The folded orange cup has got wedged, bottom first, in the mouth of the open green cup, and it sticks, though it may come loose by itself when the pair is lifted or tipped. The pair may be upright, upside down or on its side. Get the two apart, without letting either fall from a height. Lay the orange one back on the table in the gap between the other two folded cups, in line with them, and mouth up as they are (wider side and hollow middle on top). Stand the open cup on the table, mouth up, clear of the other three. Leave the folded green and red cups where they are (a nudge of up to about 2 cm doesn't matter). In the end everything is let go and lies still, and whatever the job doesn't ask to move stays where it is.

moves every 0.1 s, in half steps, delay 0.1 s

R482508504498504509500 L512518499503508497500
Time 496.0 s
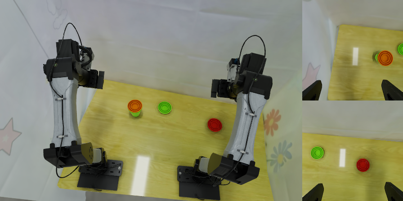C558 R577653359504587549599501489092 L441654372506587549599499489092

R467516508495508515500 L524536497507518496500
R448526514493514524500 L539552491513528493500
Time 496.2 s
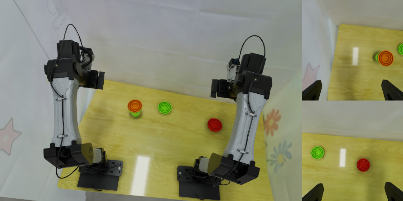C558 R576654359503587549599503489092 L441658372507587548599499488092

R436530517491520531500 L552554486519538492500
R448524516492520528500 L548536487517536492500
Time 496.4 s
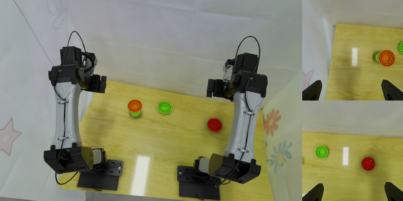C558 R571657360499589546599508486092 L443664372511585551598498482092

R446522516492522528500 L553540488516538490500
R438524518491524533500 L557546491518542490500
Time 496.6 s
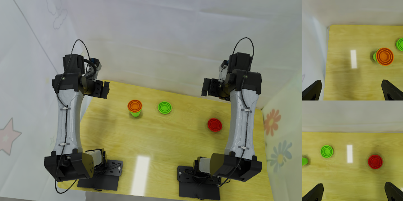C558 R567659361496590544597513481092 L446668372516583553597497475092

R438524516491520531500 L557546487516540490500
R436526517489524531500 L558546487516542490500
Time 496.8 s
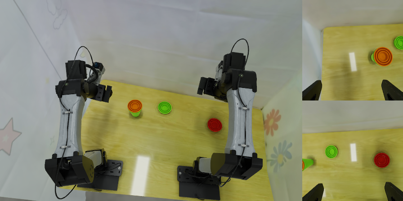C558 R564661362493590542596518477092 L449672371521582553595496469092

R430526518487524534500 L561548490520544489500
R436524517487522532500 L557542487518540490500
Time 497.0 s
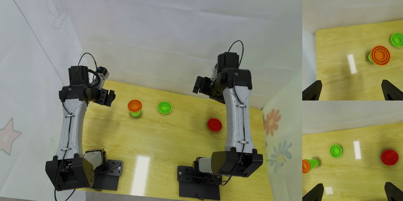C558 R559663363489591540593523472092 L452677371527579554592495461092

R436526517484524530500 L558544487518542490500
R430528518482526531500 L561546488520544489500
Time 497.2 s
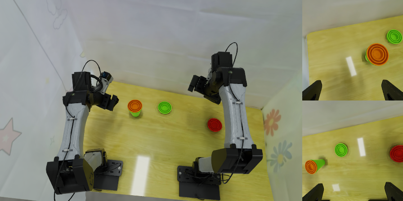C558 R554665365485592537590528467092 L455682370534577554588495453092

R436524515484524528500 L557542487518542490500
R433526513480524527500 L558546485518542490500
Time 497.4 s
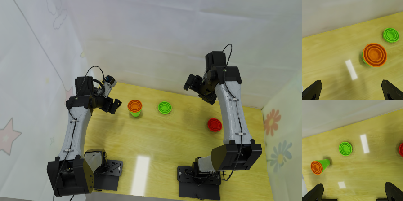C558 R548668366481592533585533459092 L460689369542574553582495443092

R431526514478526528500 L560546486522544489500
R436524515481522525500 L556542483518540490500
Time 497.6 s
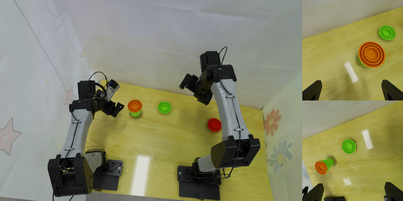C558 R543671367477593529581534453092 L463694370548570553577496436092

R434522517481524525500 L558546483516542488500
R430522516479526525500 L558550487520544487500
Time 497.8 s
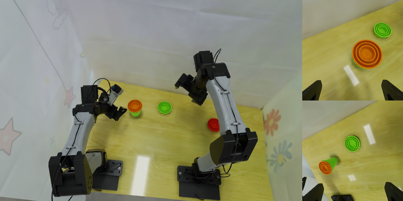C558 R539673368475593526577536447092 L467698369553567552571498430092

R436520515479524523500 L556550483514542489500
R430522516474526522500 L541528480508530492500
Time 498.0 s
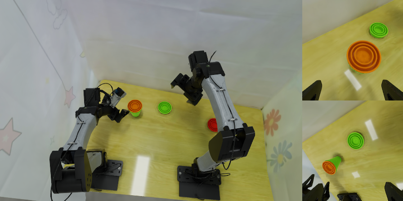C558 R535676369472593522573536442092 L469702369558564550566499425092

R422520520472528523500 L526502488507520494500
R433506521482524519500 L517490494507514494500
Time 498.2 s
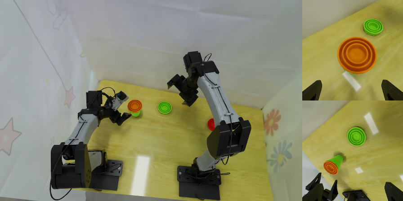C558 R529680369469594514567532433092 L472705367562563547562498421092

R432504524482526519500 L516490496507510494500
R424502526480528519500 L514490497505510495500
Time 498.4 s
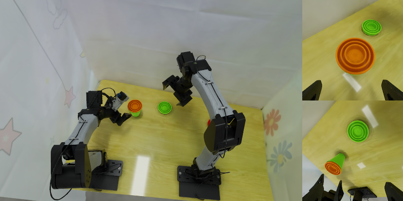C558 R526682370468594511563530428092 L472705367562563546561498421092

R435500523483522516500 L512492497505508497500
R431508522477524516500 L510494498503506497500
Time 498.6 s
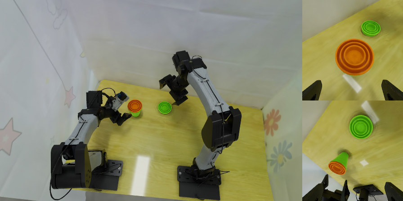C558 R520685372466594506557526422092 L473705367564562546559499420092

R424508526474528514500 L508496498
R435502519480522513500 L504496499
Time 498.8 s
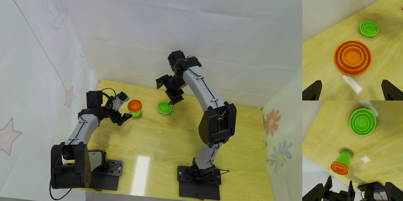C558 R517686373464593504553523419092 L473704367565561546558499419092

R431510514474524512500
R428508518472528511500
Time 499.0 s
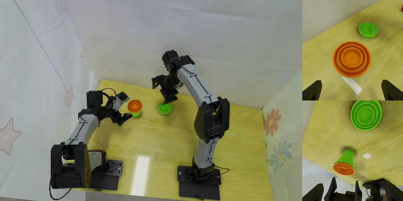C558 R512688374463593499548518414092 L474704367565561545558499418092

R438504518477522509500
R432514509477522507500
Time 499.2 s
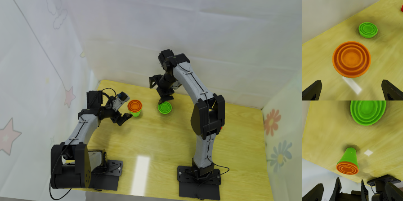C558 R507690376462592495543513411092 L474704367565561545558499418092

R426516507477522507500
R433510505481518506500
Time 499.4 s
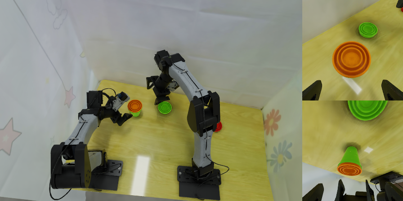C558 R502693376461592491537507408092 L474704367565561545558499418092

R437516496485514506500
R444516496489512505500
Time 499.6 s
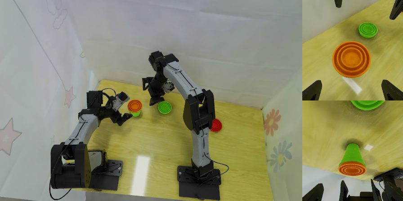C558 R498695376461591488535502406092 L474704367565561545558499418092

R443516494491510506500
R454516494491508506500
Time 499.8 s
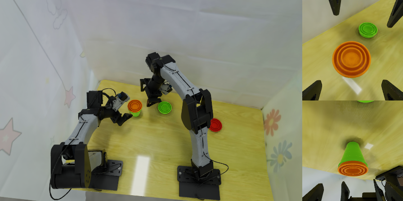C558 R495696375461591487533501406092 L474704367565561545558499418092

R462516494495506505500
R470516493495504503500
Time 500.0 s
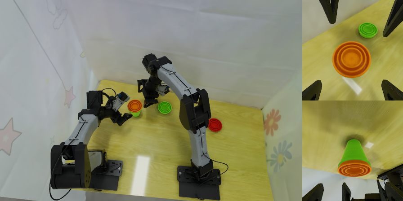C558 R491698376459590487531501405092 L474704367565561545558499418092

R475520487494502501500
R476522487494502501500
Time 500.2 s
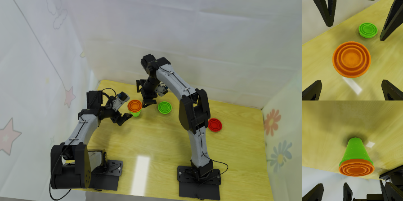C558 R490698375459590487530501405092 L474704367565561545558499418092

R479522488494502501500
R481520488494502501500
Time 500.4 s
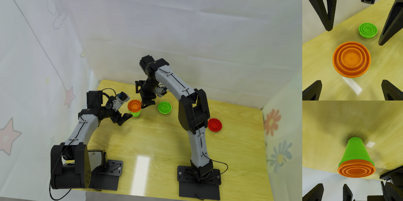C558 R488700375459590487530500405092 L474704367565561545558499418092

R481520488
R481518488
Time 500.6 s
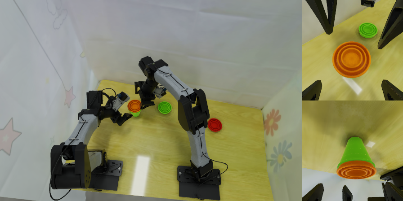C558 R487701374459590487530500404092 L474704367565561545558499418092

R485512489
R488508492
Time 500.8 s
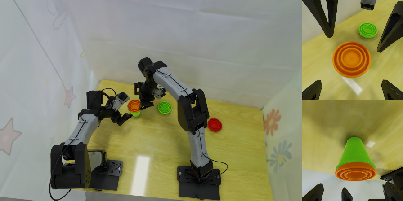C558 R487702374459590487530500404092 L474704367565561545558499418092

R490506494
R491506496
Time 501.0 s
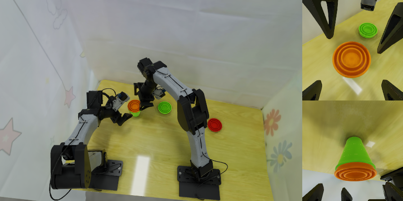C558 R487702374459590487529500404092 L474704367565561545558499418092

R491506496
R491506496
R491506496
R493506495
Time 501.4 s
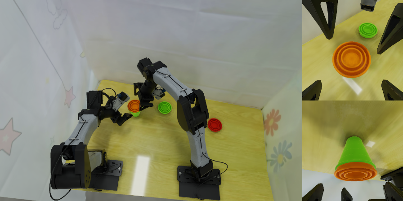C558 R486702373459590487529499404092 L474704367565561545558499418092

R495502497
hold
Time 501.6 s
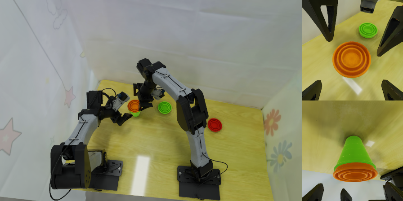C558 R486703373458590486529499404092 L474704367565561545558499418092

hold
hold
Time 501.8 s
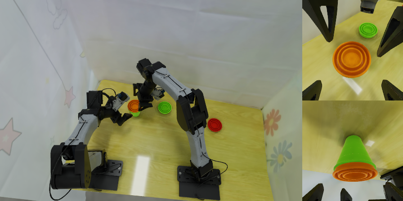C558 R485703373458590486529498404092 L474704367565561546558499418092

L513520511505500495500
L528540522509502488500
L536560523502500483500
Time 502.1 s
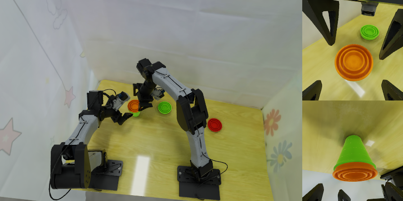C558 R485703373458590486529498404092 L475704369566557549557505418092

L533566511494500481500
L525548502490500484500
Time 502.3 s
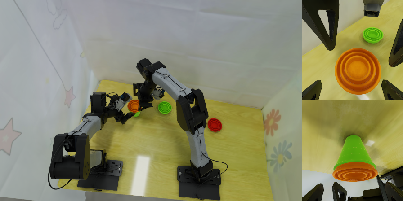C558 R485703373458590486529498404092 L477708372568552552557507418092

L522538499491500486500
L523532503495502487500
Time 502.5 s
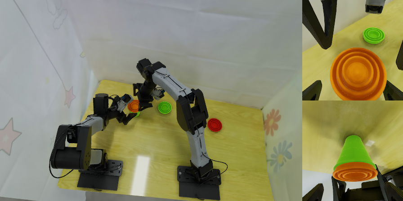C558 R485703373458590486529498404092 L479712373569550552558505419092

L523532501493502489500
L516530496490502492500
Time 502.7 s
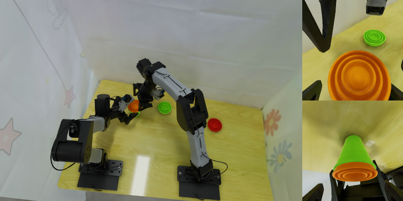C558 R485703373458590486529498404092 L481713375571547553558504419092

L514524497494502491500
L513520501496500493500
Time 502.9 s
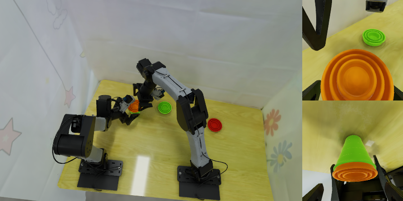C558 R485703373458590486529498404092 L482715375572545553558503419092

L514524497494502493500
L512524497494502493500
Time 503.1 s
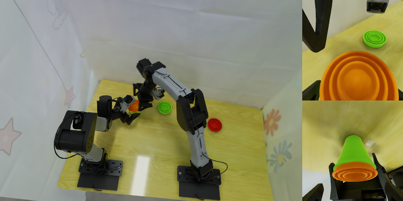C558 R485703373458590486529498404092 L483716376572544553558503419092

L510522500495502495500
L510522498495502495500
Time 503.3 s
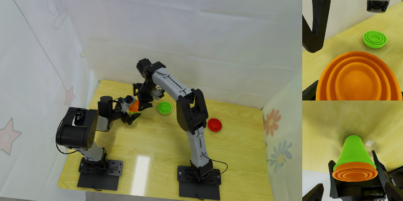C558 R485703373458590486529498404092 L484717376573543553558503419092

L507516496495502497500
L505514495493502497500
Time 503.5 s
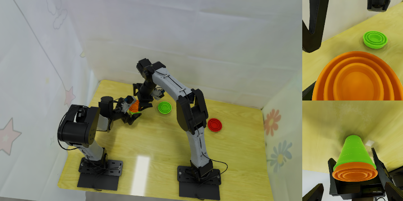C558 R485703373458590486529498404092 L484718376573542553558502419092

L503512493
L503510495
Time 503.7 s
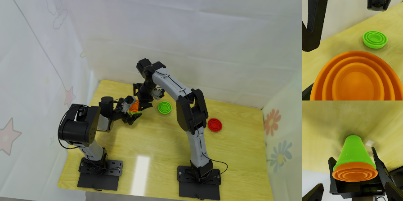C558 R485703373458590486529498404092 L484718376573542553558502419092

L503510495
L503510495
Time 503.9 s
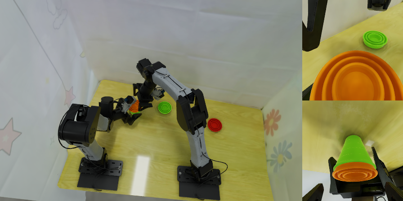C558 R485703373458590486529498404092 L484718376573543553558501419092

L503508495
L502502498
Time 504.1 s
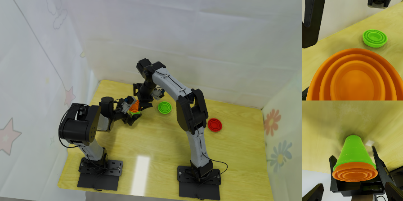C558 R485703373458590486529498404092 L485719376574543552558500418092

hold
hold
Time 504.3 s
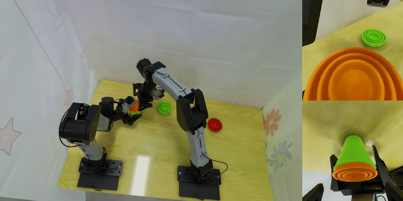C558 R485703373458590486529498404092 L485720376574543552557499418092

hold
hold
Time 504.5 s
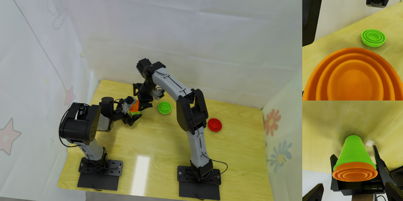C558 R485703373458590486529498404092 L485719376574543551557499418092

L502500500
L503500495
L503500495
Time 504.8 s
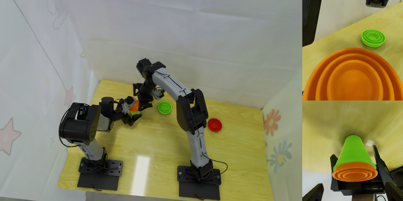C558 R485703373458590486529498404092 L485719375574543551557499418092

hold
L498500500500498500460
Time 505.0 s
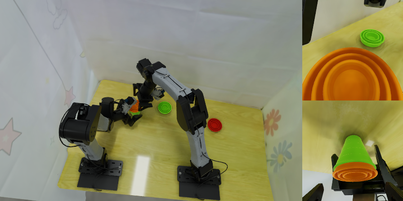C558 R485703373458590486529498404092 L485720375575543551557499418092

L498498500502498502460
L498500502502498502460
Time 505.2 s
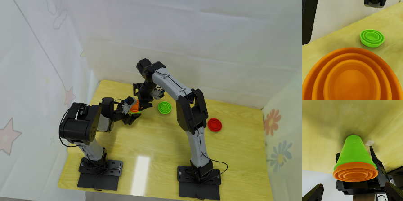C558 R485703373458590486529498404092 L485720375575543551557498418071

L498500500500498502460
L498500502500498502460
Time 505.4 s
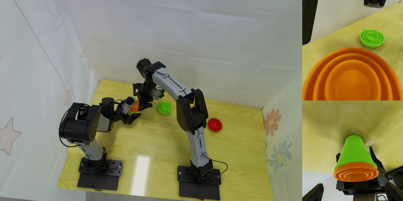C558 R485703373458590486529498404092 L485719375575543551557499418070

L498500502500498502460
hold
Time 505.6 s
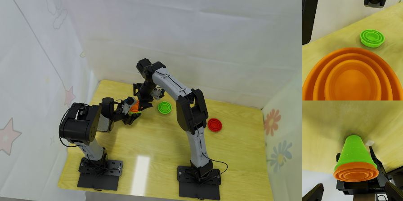C558 R485703373458590486529498404092 L485719375574543551557499418070

hold
hold
hold
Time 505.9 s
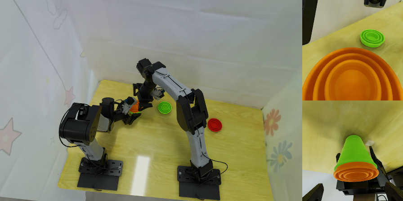C558 R485703373458590486529498404092 L485719375574543551557499418070

R493506495
R488512492
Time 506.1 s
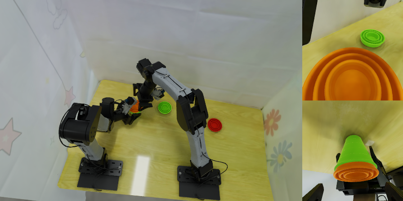C558 R485703373458590486529498404092 L485719375574543551557499418070

R485514489
R490510490
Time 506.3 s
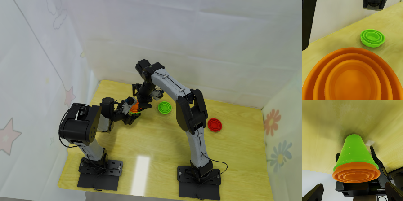C558 R484704372458590485530499405092 L485719375574543551557499418070

R492510494
R493512497
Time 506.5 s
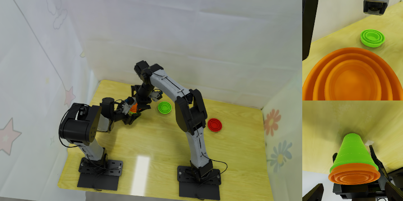C558 R483705371458590485530498405092 L485719375574543551557499418070

R495514497
R495512497
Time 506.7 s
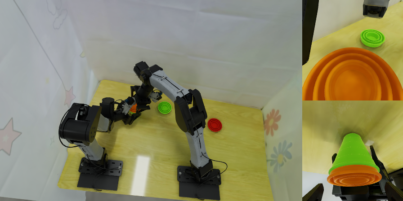C558 R482706371458589485530499405092 L485719375574543551557499418070

R497512497
R498508498
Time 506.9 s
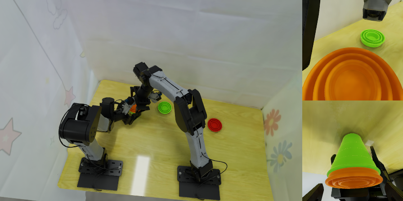C558 R482707371458589485530499405092 L485719375574543552557499418070

R500504500
hold
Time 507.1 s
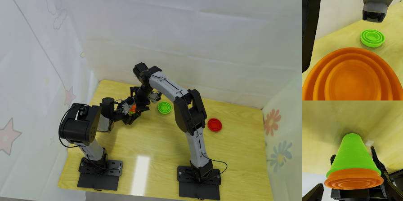C558 R482707371458589485530499405092 L485719375574543552557499418070

hold
hold
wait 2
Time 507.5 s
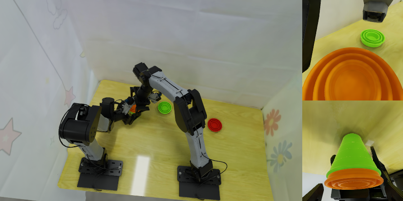C558 R482707371458589485530498404092 L485720375574543552557499418070

hold
R500502500500500500460
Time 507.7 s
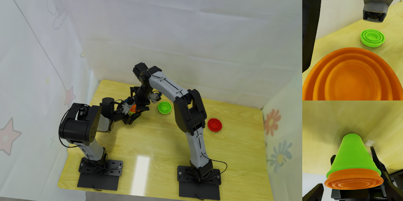C558 R482707371458590486529498404092 L485720375574543552557499418070

R500502498500500500460
R502502498500498498460
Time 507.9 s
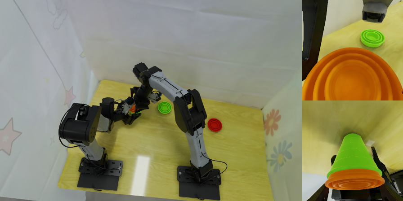C558 R481707371458590486529499404076 L485719375574543551557499418070

R502502498500500498460
R502502498500500500460
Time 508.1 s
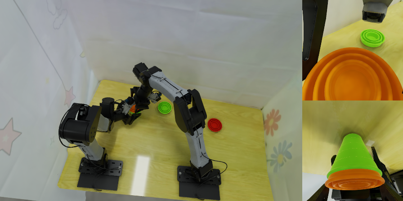C558 R481707371458590486529499404076 L485720375574543551557499418070

hold
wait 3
R502498498500492500490
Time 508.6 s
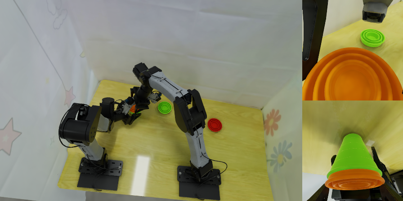C558 R481707371458589486529499404076 L485720375574543551557499418070

R502494498500482498490
R500484500500476500490
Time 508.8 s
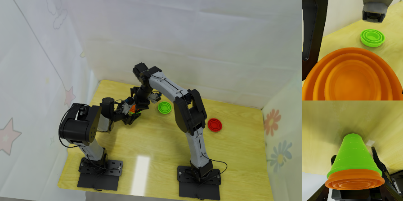C558 R481707371458590486529499404076 L485720375574543551557499418070

R500474500502468500490
R500464500505472503490
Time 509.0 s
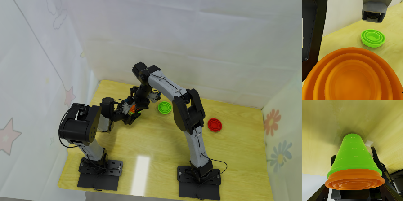C558 R482707371460590483532496405076 L486720375574543551558498418070

R497454505506480507490
R494456508506488507490
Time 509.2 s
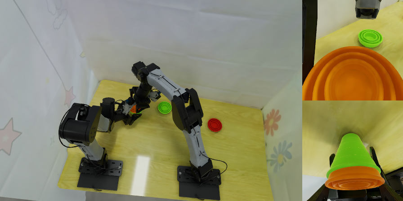C558 R482706370463590480539495408076 L486719374575543550556499417070

R492464510506494509490 L497500503
R488472517509496510490
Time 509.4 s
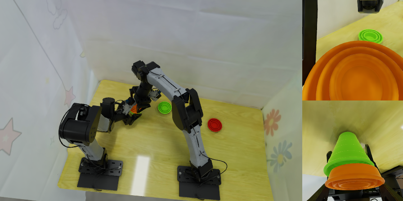C558 R483704369464591478541494409076 L486719374575543550556500417070

R489474515506496509490
R489474513506498509490
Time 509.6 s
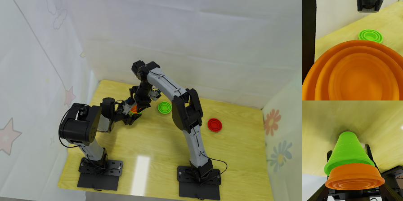C558 R483704369464591478541494409076 L486719374575543550556500417070

R489474515506498509490
R491478512504498507490
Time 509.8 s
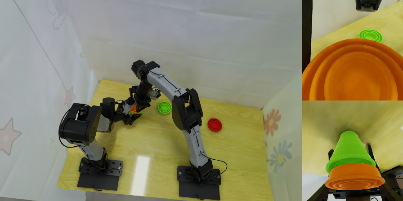C558 R483703369463590479542496409076 L486719374575543550556499417070

R494484508503498505490
R497494505
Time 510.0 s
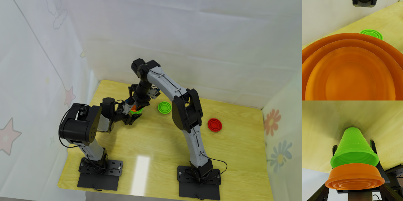C558 R482701370461590480543498410076 L486719374575543550556499417070

hold
hold
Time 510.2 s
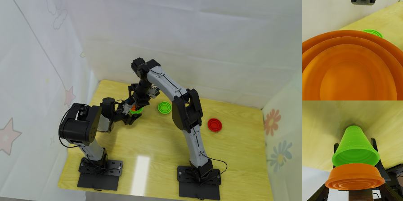C558 R481701370461590480543499410076 L486719374575543551557499418070

hold
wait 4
R520500506 L500500500500500500524
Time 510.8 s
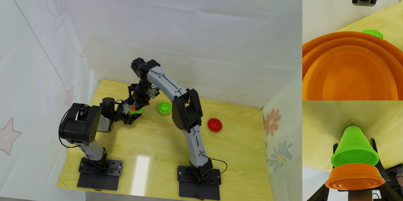C558 R481701371461590480543499410076 L486719375574543551557499418070

R539500510500502500490 L500500500500500500524
R566504510500506500490 L494480501502500502520
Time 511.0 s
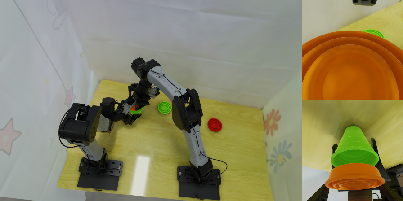C558 R482701371460590480543499410076 L485720375574544552558499418082

R587508505498508500490 L492458500505504503500
R571500496 L495450505509504502500
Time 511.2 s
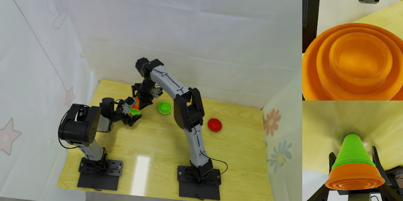C558 R490705372462590478540495409076 L484719374572547551559498419092

R567488495507504505490 L495444505511506504500
R573494489507506503490 L490456494503506505500
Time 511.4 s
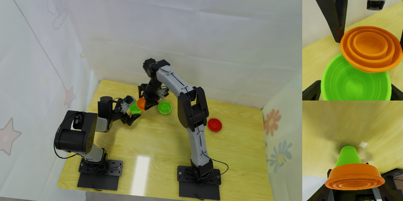C558 R494705373461589479538495408076 L483716375572546553559500419092

R578500484505508503490 L487454489502506508500
R589506486502510502490 L486446493504506509500
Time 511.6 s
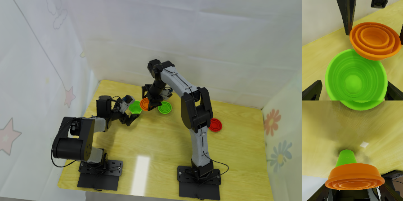C558 R501706373459589481536496407076 L481714372570550551560498420092

R589510484504510501490 L484444491504508509500
R586508482504510501490 L482442492506508509500
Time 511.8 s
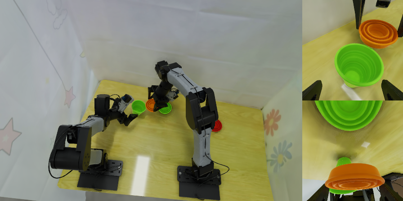C558 R508708372459589482532495405076 L479711371568554549560498420092

R584506483505510503490 L481442490507508511500
R585508485505510503490 L483442488507508511500
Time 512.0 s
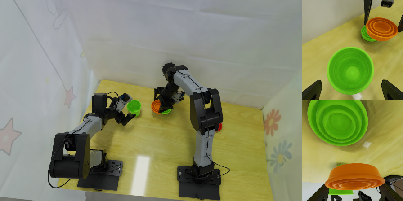C558 R515710372458589483529495404076 L476708369567557548560498420092

R585510485505508503490 L483442489507508511500
R584512483505508503490 L491456498508508506500
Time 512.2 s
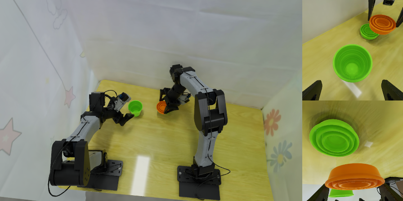C558 R522711371457589484525495403076 L474705367565560547559499420092

R582512483507508503490 L499468504509506502500
R582510481506508501490 L505480503506506501500
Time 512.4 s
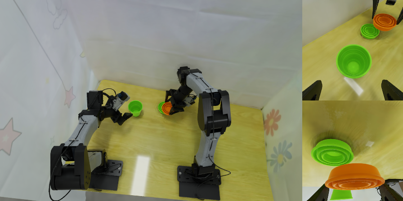C558 R528713371456589486522495403076 L473703368564560548559501419092

R580510482506508501490 L506484501504506499500
R582512481506508501490 L506484501503504497500
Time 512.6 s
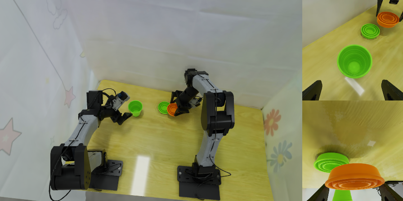C558 R535715371455589487519495402076 L473703368564560548559502419092

R570512482506506501490 L506482501503504497500
R566510483506506499490 L506486501
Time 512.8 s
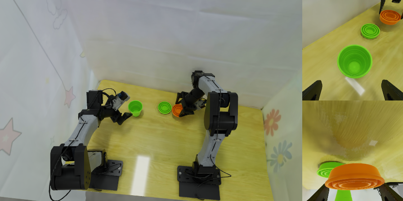C558 R541716370454588489515495401076 L473703368564560548558503419092

R560510484506504499490 L506488499
R545506483 L505494497
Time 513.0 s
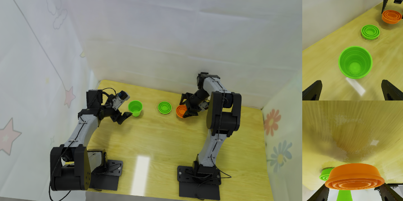C558 R548717370453588491512496401076 L473702368564560548558503419092

R539510483504502499490 L505496497
R535516482 L504498499
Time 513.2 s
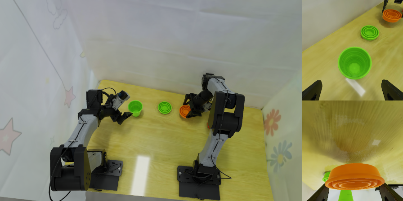C558 R550718370453588492511497401076 L474701368565559548558503418092

R527514482
R518520481500500498490
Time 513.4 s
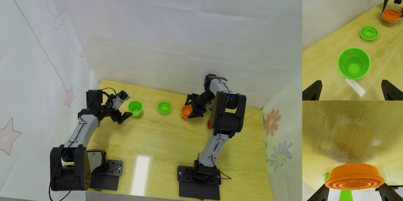C558 R553718370453588494510499401076 L474701368565559548557503418092

R512526483
R512526481
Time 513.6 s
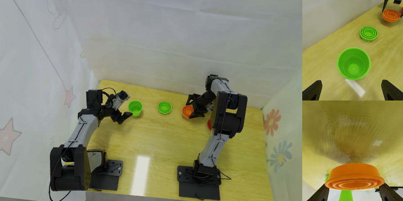C558 R554719370453588495510500401076 L474701368565559548557503418092

R510528479
R505530478495502497490
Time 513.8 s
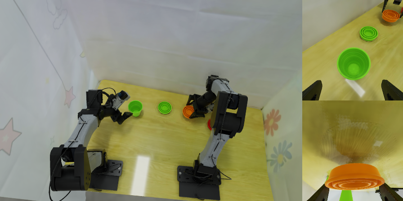C558 R555720370453588496510501401076 L474701368565559548557503418092

R503532479493502497490
R503526479493502497490
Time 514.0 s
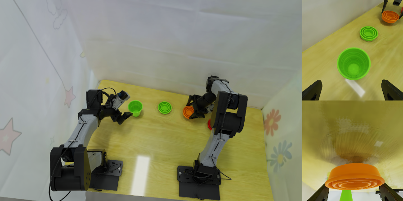C558 R555721370453588496510501401076 L474701368565559548557503418092

R503528479493502497490
R503530479493502497490
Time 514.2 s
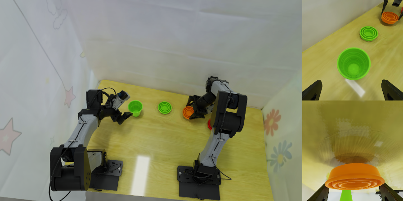C558 R555722370453588496510501401076 L474701368565559548557503418092

R503526477491502498490
R503522477491502498490
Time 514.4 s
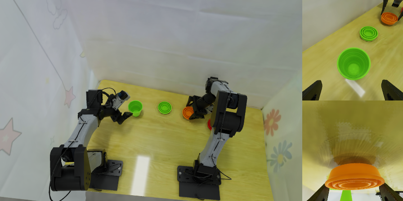C558 R555724370453588496510501401076 L474701368565559548557503418092

R503516479493502497490
R503516479493502497490
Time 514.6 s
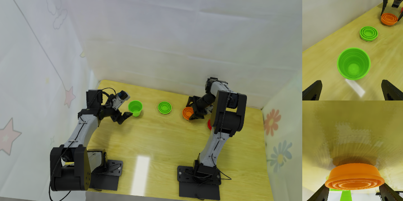C558 R555724370453588496510501401076 L474701368565559548557503418092

R503516479493502497490
R503516479493502497490
R505512485
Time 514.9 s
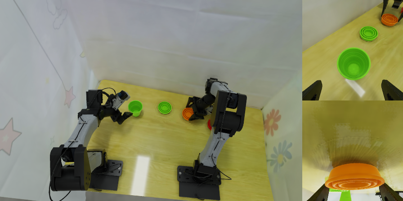C558 R555725368453588494510499401076 L474701368565559548557503418092

R505506493
R505504493
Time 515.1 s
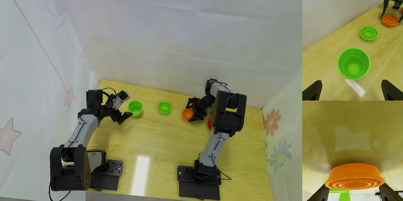C558 R555725368453588494510499401076 L474701368565559548557503418092

R503504493
R503504493
R503504493
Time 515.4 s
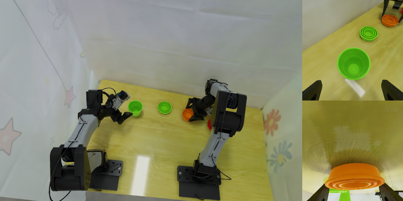C558 R555725368453588495510499400076 L474701368565559548557503418092

R503504493
R503504493
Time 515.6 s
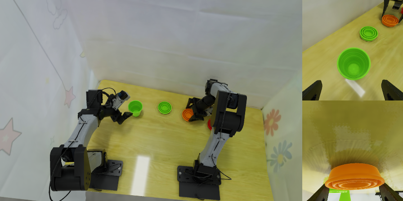C558 R555725368453588495510499400076 L474701368565559548557503418092

R503504493
R503504493
R503504493
R503504493
R503504493498500498517
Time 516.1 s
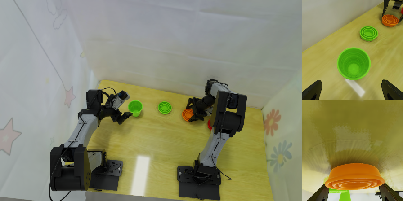C558 R555725368453588495510500400076 L474701368565559548557503418092

R503504493498500498517
R503502495498500498515
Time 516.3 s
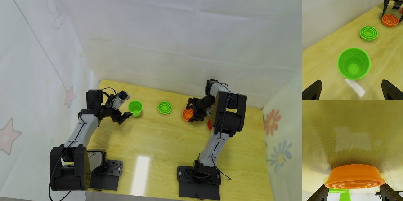C558 R555726367453588494509498400084 L474701368565559548557503418092

R500494510
R497492513
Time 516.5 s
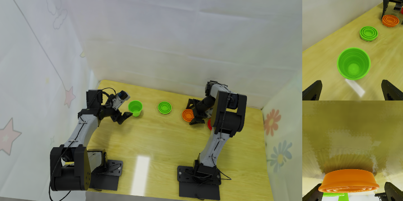C558 R556727366454588493509497400092 L474701368565559548557503418092

R497492513
R503468522508498500500
R509444531514498499500
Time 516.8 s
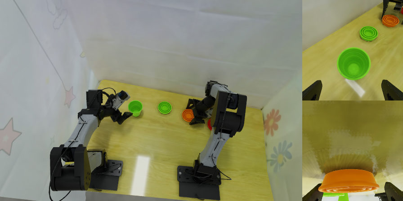C558 R556726366454588493509497400092 L474701368565559548557503418092

R514428527514498499500
R519422520514500499500
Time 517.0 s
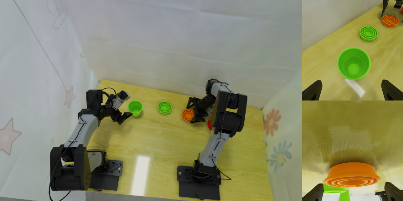C558 R556723367454588493509497400092 L474701368565559548557503418092

R522412517514498497500
R522406517514496497500
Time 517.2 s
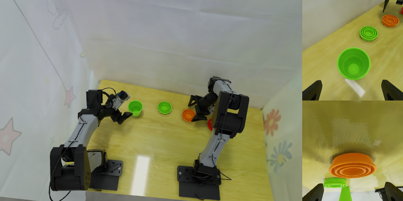C558 R557718368453588493508496400092 L474701368565559548557503418092

R522406517514496497500
R524406515516496496500
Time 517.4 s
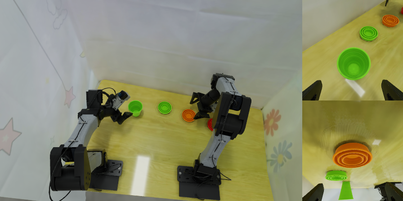C558 R559712368453588493508496400092 L474701368565559548557503418092

R517432512516496496500
R511456512516496496500
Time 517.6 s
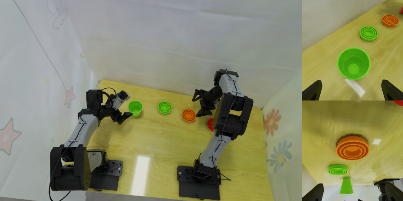C558 R561707369453588494508497400092 L474701368565559548557503418092

R504472507512496497500
R501476506510496498500
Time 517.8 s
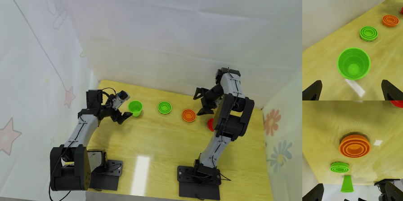C558 R561705369454589495508499400092 L474701368565559548557503418092

R501476506510496498500
R501476506510496498500
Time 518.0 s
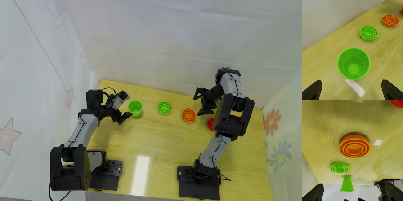C558 R561705369454589495508499400092 L474701368565559548557503418092

R501480506508496498500
R501486504506498501500
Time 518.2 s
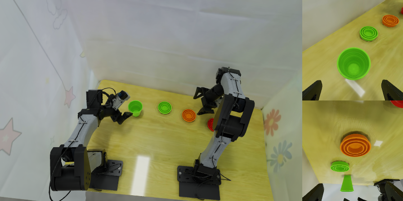C558 R561703370454589497509501400092 L474701368565559548557503418092

R500494502
hold
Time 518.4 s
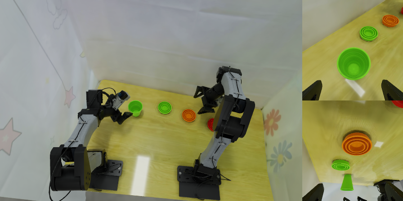C558 R562702370455589498510502400092 L474701368565559548557503418092

hold
hold
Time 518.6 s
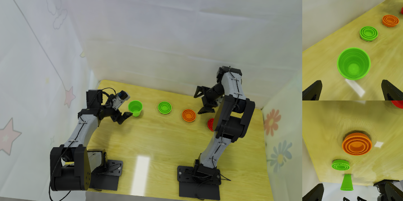C558 R562702370455589498510503401092 L474701368565559548557503418092

hold
hold
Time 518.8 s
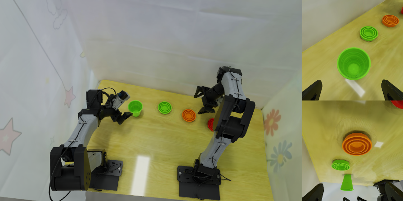C558 R562702370455589498510503401092 L474701368565559548557503418092

hold
hold
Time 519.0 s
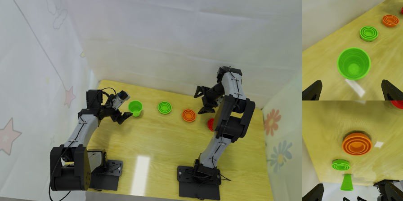C558 R562702370455589498510503401092 L474701368565559548557503418092

hold
hold
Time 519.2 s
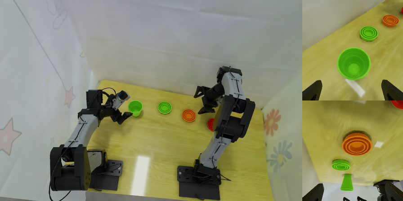C558 R562702370455589498510503401092 L474701368565559548557503418092

hold
hold
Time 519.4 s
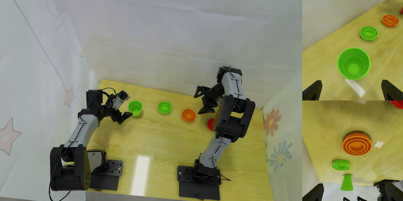C558 R562702370455589498510503401092 L474701368565559548557503418092

hold
hold
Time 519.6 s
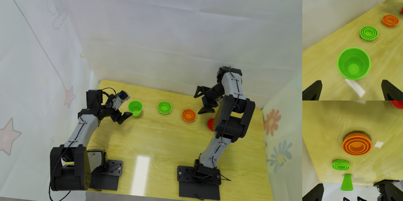C558 R562702370455589498510503401092 L474701368565559548557503418092

done
